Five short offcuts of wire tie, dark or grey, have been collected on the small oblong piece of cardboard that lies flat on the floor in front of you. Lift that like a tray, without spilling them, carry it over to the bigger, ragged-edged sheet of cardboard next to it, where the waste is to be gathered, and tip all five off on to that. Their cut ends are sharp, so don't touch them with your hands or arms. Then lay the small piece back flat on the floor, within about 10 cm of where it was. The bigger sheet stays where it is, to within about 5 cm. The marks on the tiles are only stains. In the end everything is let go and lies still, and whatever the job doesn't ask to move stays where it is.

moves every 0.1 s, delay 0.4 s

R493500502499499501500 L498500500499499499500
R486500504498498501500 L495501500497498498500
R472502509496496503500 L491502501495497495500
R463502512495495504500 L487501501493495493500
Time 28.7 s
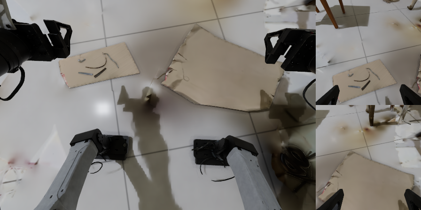C579 R575568301504559581600500495094 L437567309505556583600500494095

R451504515493495505500 L483502501491494490500
R445505517493495506500 L482506501490493488500
R440510519492495507500 L482512500488493486500
R441514521491497507500 L483515499488493485500
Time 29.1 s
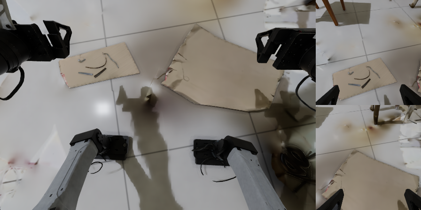C579 R567570304497562579600502503094 L434569310503560580600498497095

R440515523492497507500 L483518499488493485500
R439514526493497508500 L483522499487493485500
R438515527495496508500 L484524500488493485500
R437517527495496509500 L484525500488493485500
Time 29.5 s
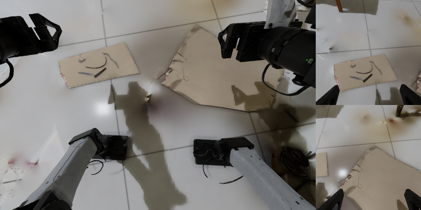C579 R545576310483570569598508516094 L426573311503570572599487508095

R435520527495495509500 L484528500489492485500
R434521527495494509500 L483529501489492485500
R433523527495493510500 L483531502489492486500
R431524526495492511500 L483533502489492486500
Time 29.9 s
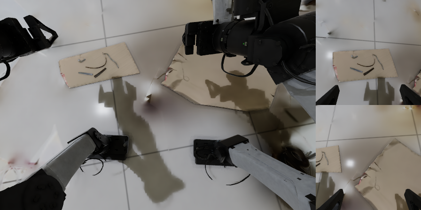C579 R525586316474577558596515523094 L419583311507579560595476520095

R431527524495492511500 L483535502490492486500
R430528523495491511500 L483536502490492487500
R431531522495491511500 L483538503491492487500
R431533522494490511500 L483540504491492487500
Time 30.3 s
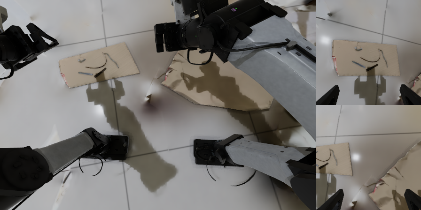C579 R508596323468580550594521527094 L413593312511586551590469532095

R433534521494491510500 L482541504492492488500
R434535520494491510500 L482541505492492489500
R442531516497494508500 L484536505496495492500
R449528512498496506500 L485530506499497496500
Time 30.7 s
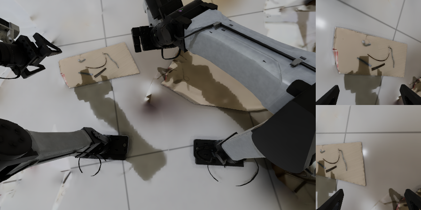C579 R488610330458582540590530533094 L406607312518590540582464544095

R461520509500498504500 L488521505502498498500
R468514508500499504500 L492517504
R480506506 L498513501
R488502505 L502510499500501497500
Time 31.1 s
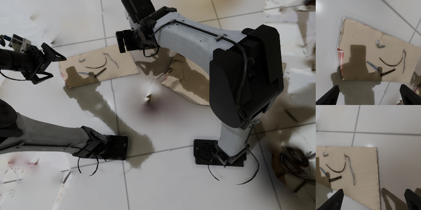C579 R471624336451581531585537537094 L401621312524592532575462553095

R492501502 L504507498500501496500
R493501502 L504506498500501496500
R493501501 L505506497500501496500
R493502501 L505506497500501496500
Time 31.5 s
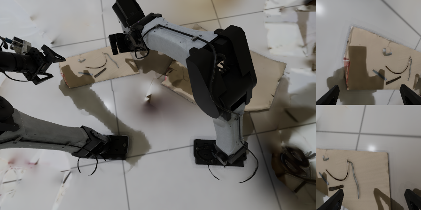C579 R463629338449580531584539538094 L397625314522591534575462554095

R494502500 L505505497499500496500
R496503499 L503503498
R497502498 L503501499
L502499499
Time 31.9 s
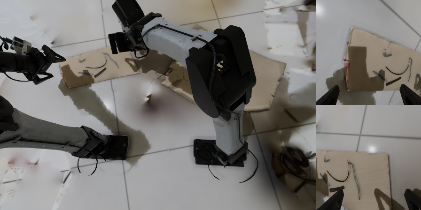C579 R462628339448579531584540538094 L398626314523591534575461553095

hold
hold
hold
hold
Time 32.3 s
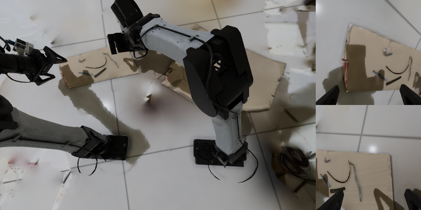C579 R461629338447579531583540538094 L398627314525591534574460553095

R498506500 L499507499
R496511499 L499516499
R495516499500501499500 L498521498
R496518498 L497522500
R499513499 L495514503
R501511500 L494510505503500503500
R504512500 L495509504503500503500
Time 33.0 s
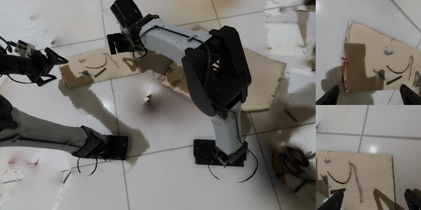C579 R460630338447579531583541539094 L399629313526591533574459554095

R504515500 L496510503
R506518499 L496510503
R506519498 L496510504
R507518497 L496510503
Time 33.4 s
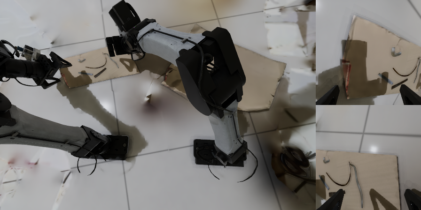C579 R458632338446579530582541539094 L399634312526591533573459554095

R506517498 L497509503
R506517498 L497509503
R506515498 L497506503
R507513497 L497506503
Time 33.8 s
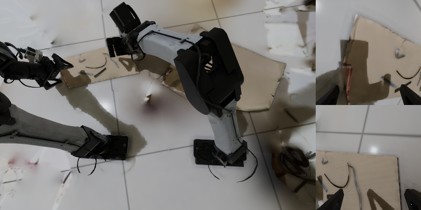C579 R458635338446578531582542539094 L399637312526591533573459554095

R507511497 L497506502
R507511497 L497506502
R507510497 L497506502
R507510497 L497506502
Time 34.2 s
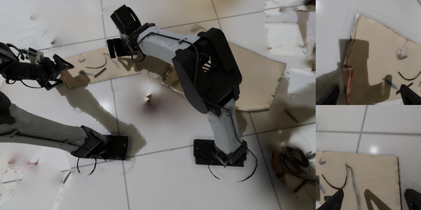C579 R458636339446578531582542539094 L399638312526591533573459554095

R506508498 L497506502
R504505499 L497506502
R504505498 L497506502
R504505498 L497506502
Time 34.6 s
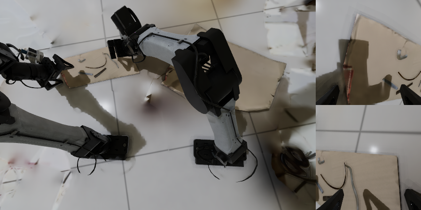C579 R458637338446578531582541539094 L399637312526590534573459554095

R504505497 L497506502
R504505497 L497506502
R504505497 L497506502
R500504495 L500506505
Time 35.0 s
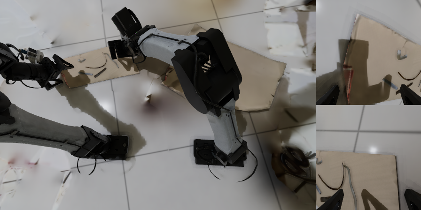C579 R458638339446578532583541539094 L399637312526590534573459554095

R496504493 L504506507
R493504492 L507506509
R489504490 L509506510
R486503490 L512506511
R483503489 L515506511
R482502489497499501500 L516505509
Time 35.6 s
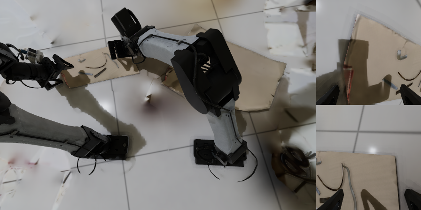C579 R458638339448579534584539538094 L399637313526590534573459555095

R483501491 L516504507
R483499491498498502500 L516501507
R483498490497497502500 L517499507500502497500
R483490490497497503500 L517491506500502496500
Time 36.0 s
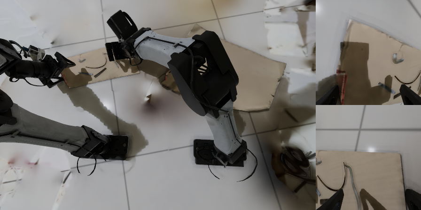C579 R457638337450579534585538537094 L400638315523591535574460554095

R482482490497496504500 L517484505500502496500
R481470490498496505500 L515471505500501496500
R479457491499495506500 L514459505501501496500
R477444493500495507500 L512448506502501497500
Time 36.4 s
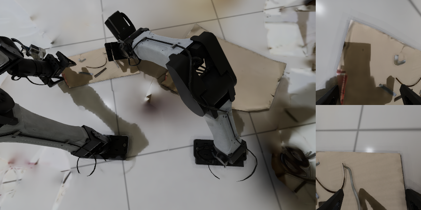C579 R457638337452580536587536535094 L400638316521592534575462555095

R476433495502495509500 L512442506502501498500
R476431496503495510500 L513447504502501497500
R478433495503495510500 L515454502501501497500
R478440494504495510500 L515469499500501496500
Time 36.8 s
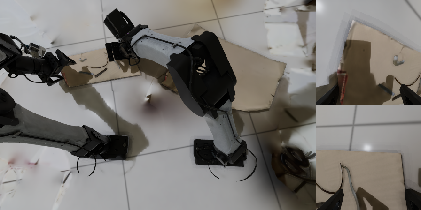C579 R458637335457584532589533533094 L401633316522592533574462555095

R478445495504495511500 L515477500500501496500
R478450496505495511500 L514482501501501497500
R476451498506495512500 L513484502502501497500
R475450499506495513500 L511484504503501498500
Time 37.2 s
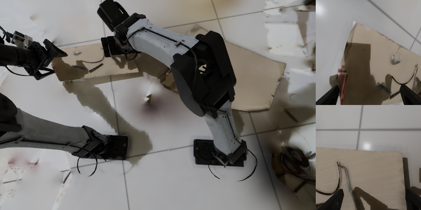C579 R458630336458586530589532532094 L400622317521592534575462555095

R475450499507495513500 L511483504503501498500
R475453499507495513500 L511484504503501498500
R477461498505495511500 L511489503502501497500
R479475497503495509500 L513496501500501496500
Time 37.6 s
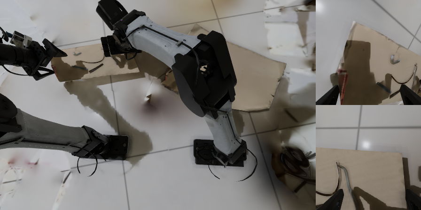C579 R458630335459587529590532531094 L401621316523592532574462555095

R481490495501495507500 L515501501499501494500
R483497491499494506500 L516501501499502493500
R483498491499495506500 L516501501500502493500
R483499491499494505500 L516501502500502494500
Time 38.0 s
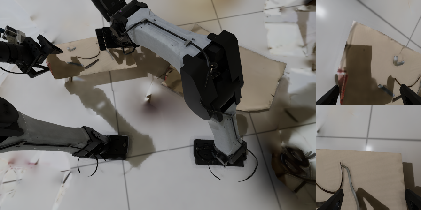C579 R456618337455582535588534533094 L400617317518592535575464555095

R487498491499494506500 L521502503500502493500
R491497492499494507500 L526503504500502493500
R503499491498494508500 L537505506500503494500
R512501489498494509500 L546506507499504495500
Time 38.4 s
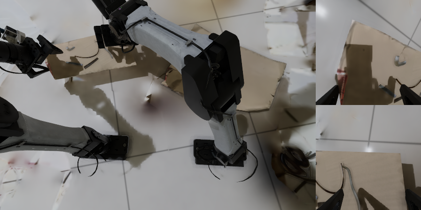C579 R456618337454582535588535533094 L400617317518592534575464555095

R525503490498494509500 L559506511501505495500
R533502492499495510500 L566504515502505496500
R540502494499495510500 L572502519504505496500
R543501495499495510500 L573500522505505496500
R544501495499495510500 L574499524506504496500
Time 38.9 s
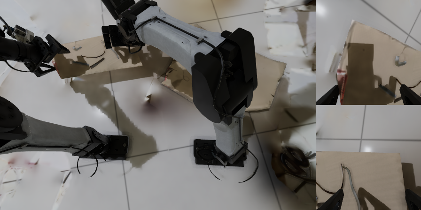C579 R467619337457583536589534530094 L410618319520593532577465553095

R544503494499495510500 L573499526506503496500
R544505492498494510500 L574498529506503496500
R544506491498494510500 L574497532507503496500
R544507490497494510500 L575496534508502495500
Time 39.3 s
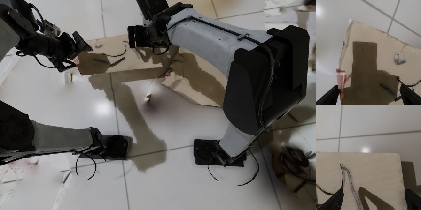C579 R490620338459583538591534523094 L432618322522593530582466546095

R545508488496494510500 L577495539509502495500
R545509486495494510500 L578494543510502494500
R545511484494494510500 L580493545511502494500
R544512481493494510500 L582492544511503493500
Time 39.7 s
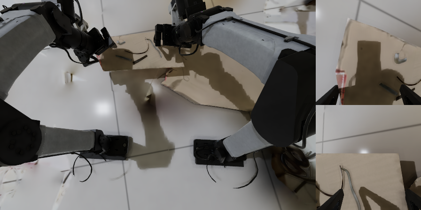C579 R510621339461582542592535517094 L452618325522593528585467541095

R543513479491494511500 L584491543511503493500
R542515478490494511500 L585491542510503493500
R541517477489495512500 L586491539510503493500
R539517479490495513500 L587491537510504492500
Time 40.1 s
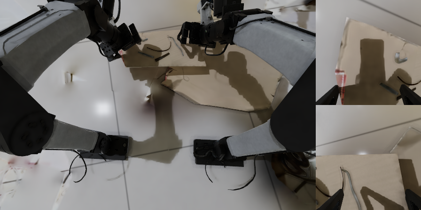C579 R536620341463581546593536510094 L477619330524594526588468535095

R537517482491495514500 L589491534511504492500
R535519483492495514500 L590490533512504491500
R534522481493495515500 L591490531513505491500
R530520481496495515500 L589488528516505490500
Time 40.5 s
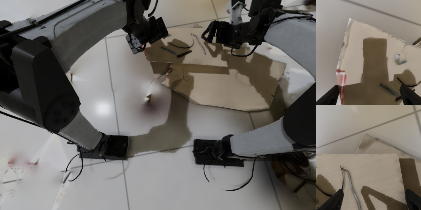C579 R560619341467580550593536503094 L500618337525593526590467530095

R525519481499495515500 L587486528518505489500
R512517481502493514500 L574486524520504488500
R502514483504493514500 L565485524522503487500
R487514483506491513500 L550480520525502486500
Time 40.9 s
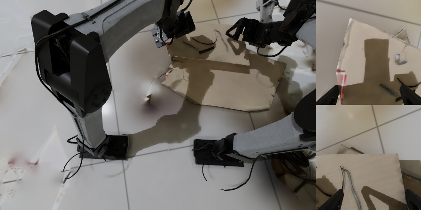C579 R583618342471578556594535499094 L523617341528591529591465522095

R478515480507491512500 L541476520527501484500
R471514477509491512500 L533471516529501483500
R470507479511491511500 L531452516533501480500
R473504481512492510500 L533437519536502478500
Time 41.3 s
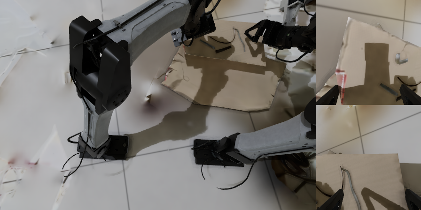C579 R596616341474572565594533501094 L536617341530588537591462515095

R475505482512493510500 L534433520537502477500
R475509481510493511500 L534437520536502478500
R475510481509493511500 L532443517534502479500
R474511482508492511500 L532445515533503479500
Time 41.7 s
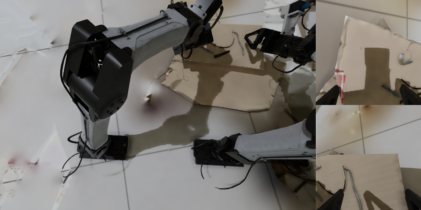C579 R595616338474564572595531507094 L535623338530585544592462512095

R474510482508491511500 L531444513532503479500
R474509484506491511500 L531441514530503480500
R475509486505491511500 L531439515529503480500
R476509494502491511500 L532439521526503481500
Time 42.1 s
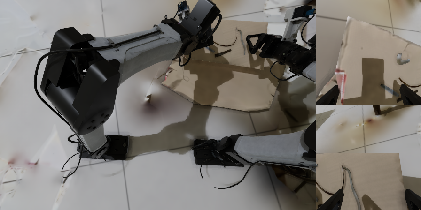C579 R595614336477553582596525511094 L535619337534575557590456504095

R477511500500490511500 L532441526524503482500
R478515505496491512500 L533445530520504483500
R479518511493491512500 L534450533517505484500
R478525510491491513500 L533455533514505485500
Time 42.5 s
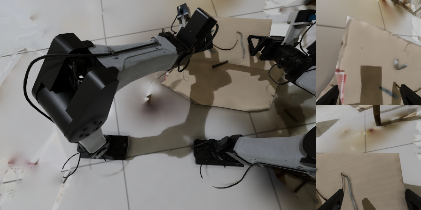C579 R595610335478542588597520514094 L535617338536565567588453498095

R476533505488492514500 L532466528511506487500
R475539497486493514500 L531473518510507488500
R475540493486493514500 L531476511509507488500
R475539491487493513500 L531476508509508488500
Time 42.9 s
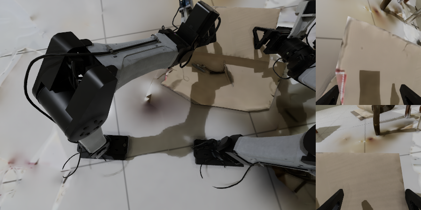C579 R597604340479537591597517516094 L537611342538559571587451495095

R475539491487492513500 L531475507509508488500
R475539491487492513500 L531475507509508488500
R475538491488492513500 L531475507509508488500
R475538491488492513500 L531474508509507488500
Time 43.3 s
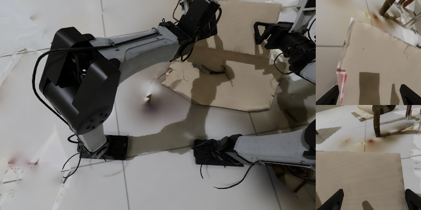C579 R597604343478536591597518516094 L537610346537558572587451495095

R475537491488492512500 L531474508509507488500
R475537491488492512500 L531475508510507487500
R475537490488492512500 L531475508510507487500
R475537491488492512500 L531475508510507487500
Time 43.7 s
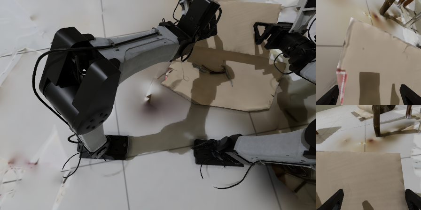C579 R597604343478537590597518516094 L537610346537559572587451495095

R468537490486492512500 L523474505508507487500
R462536490485492512500 L516474503506507487500
R447536490481491512500 L500475501502506487500
R435533489479490512500 L486474497499504487500
R421532487475488512500 L471473494495502488500
R415533485471488512500 L463472494493501488500
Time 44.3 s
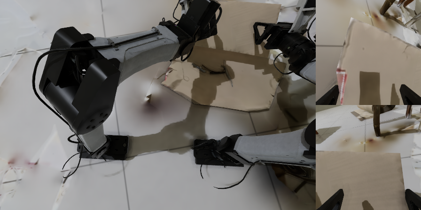C579 R596605343478538590597518516094 L536610347536560572587451496095

R411541484467489511500 L458479495490501489500
R410549481463490511500 L455489494487502490500
R411555477460491510500 L455496492486502491500
R413558475459491509500 L455500491485503491500
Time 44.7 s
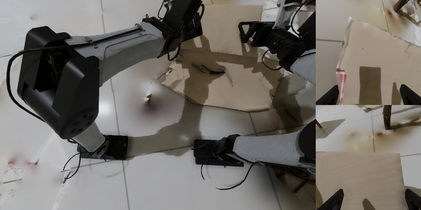C579 R579605345471547584595522521094 L519612345531569565588454508095

R415561473460492508500 L455501489487504491500
R416561470461492506500 L454502489488504491500
R416555468464493505500 L454501487490504490500
R417548469468493504500 L454500488493503490500
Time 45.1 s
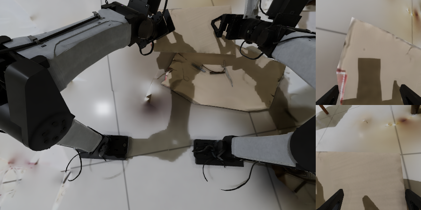C579 R553607348463561570593528524094 L494614342523583551587459527095

R417542469473493503500 L453498487497503490500
R417538470477492502500 L453497487499503490500
R417533471481492502500 L452496487502503490500
R417530472485492502500 L452495488505503490500
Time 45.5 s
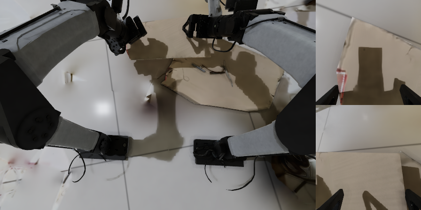C579 R529615347458574553591535524094 L470619336520592535584466542095

R417528473487492502500 L453496487506503490500
R416527474488492501500 L453496487507503490500
R416531475489492501500 L455502487506503490500
R416535474490492501500 L456509486505503489500
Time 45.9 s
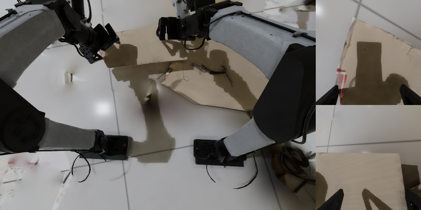C579 R504617344455578543589536527094 L446621328518594528580469551095

R420544474491492501500 L461520487505504489500
R422550475491492501500 L464531488504504488500
R433554477492493501500 L476539493504505488500
R443553480493493502500 L485540498506505489500
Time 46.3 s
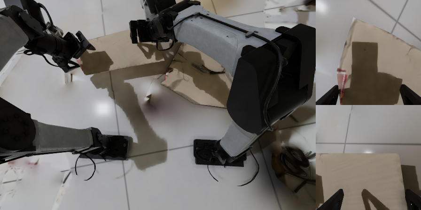C579 R479617341452578540587537533094 L423621321517594530575468557095

R457547482495494503500 L497534503507506490500
R464541485496495504500 L504528507508506490500
R470536485496495504500 L510523509508505490500
R473534485496494504500 L513520508507504490500
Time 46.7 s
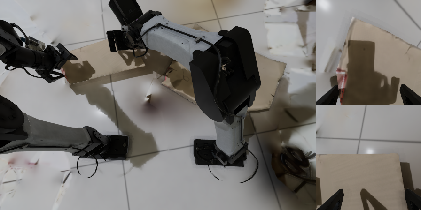C579 R461628338452580535586536535094 L406630314517594528573469561095

R476533483495494503500 L516518506506504490500
R477533482495494503500 L517517505505504490500
R479533481495494503500 L517517504505503489500
R480534480495494503500 L518517504504503489500
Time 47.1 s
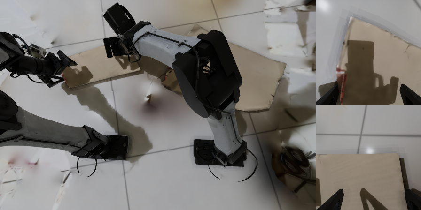C579 R457633338452580536586536535094 L402636314517594530574467559095

R489534484495496501500 L513515502504502491500
R498535487495497498500 L507513500503502493500
R507537491494499496500 L499513498502502496500
R516538496495501493500 L492513495501501498500
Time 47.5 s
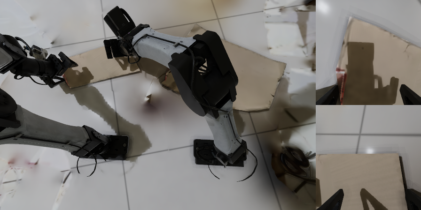C579 R456635338451580536586537535094 L401638315517593531574467558095

R523537499495503491500 L487511493499500501500
R531535503496504490500 L481509491498500504500
R531516499496504490500 L484491488498500504500
R532498495496504490500 L486473485498500504500
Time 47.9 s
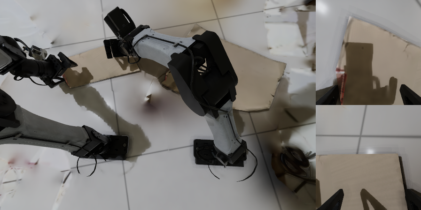C579 R456636339451579537586537536094 L401638315519593533574465557095

R531475492497504491500 L489455483498499504500
R531457493498504492500 L492441482499499505500
R528461494498504493500 L493448483499500505500
R526474496498504492500 L495462482497500503500
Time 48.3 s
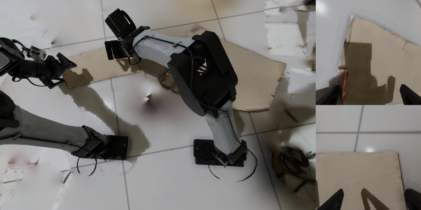C579 R457637338452580535586536535094 L401637313520592532574464557095

R524498498497504491500 L495485483496499502500
R523516499495504490500 L493498486496499502500
R521523501495504490500 L490503490497499503500
R520521503497504491500 L488503493498499504500
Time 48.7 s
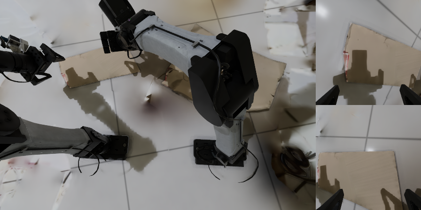C579 R460617335451579537586537536094 L400617311517592535575465555095

R518519505498504492500 L487503495499499504500
R517519506498504493500 L486502495499499505500
R516518506498504493500 L487502496499499505500
R513516505499503494500 L491502498499500504500
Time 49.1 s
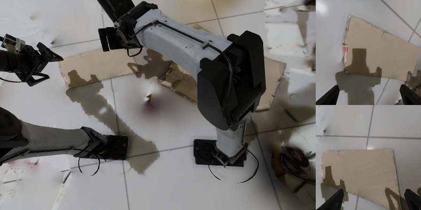C579 R461616333453581535587536535094 L402616309520593532574464557095

R510515504499502496500 L494502499499500503500
R507513503499501497500 L495501500
R504512502 L496501501
R502511499 L498501501
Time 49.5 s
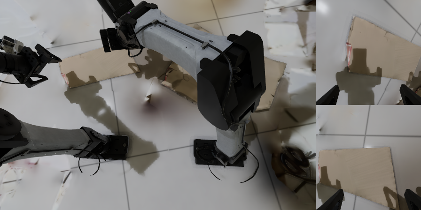C579 R463617333456583535588533533094 L400616307518593532574466557095

R500508498
R500504498
hold
R498499499
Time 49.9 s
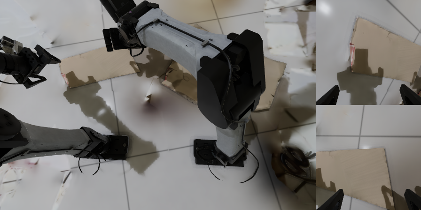C579 R465619334459584536590531531094 L399617307516594531575468558095

R498498500
R498498500
R498498500
R498498500
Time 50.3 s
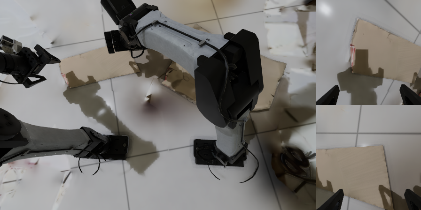C579 R465621334459585535590530532094 L399616307516594532575468557095

R498498500
R499498500
R499498501
R499498500
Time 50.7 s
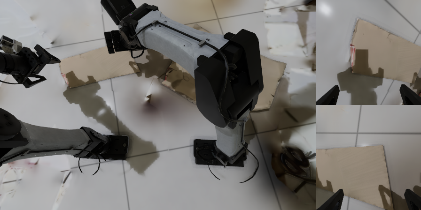C579 R465621334459585535590530532094 L399616307516594532575468557095

R499498500
R499498500
hold
hold
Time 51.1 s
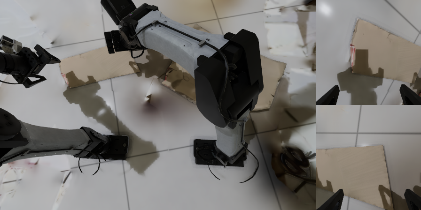C579 R465621334459585535590530532094 L399616307516594532575468557095

hold
hold
hold
hold
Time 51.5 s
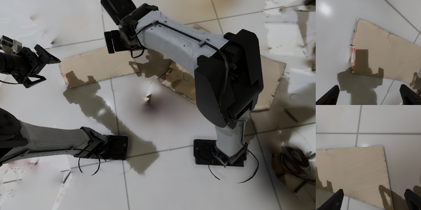C579 R465621334459584535590530532094 L399616307516594532575468557095

done
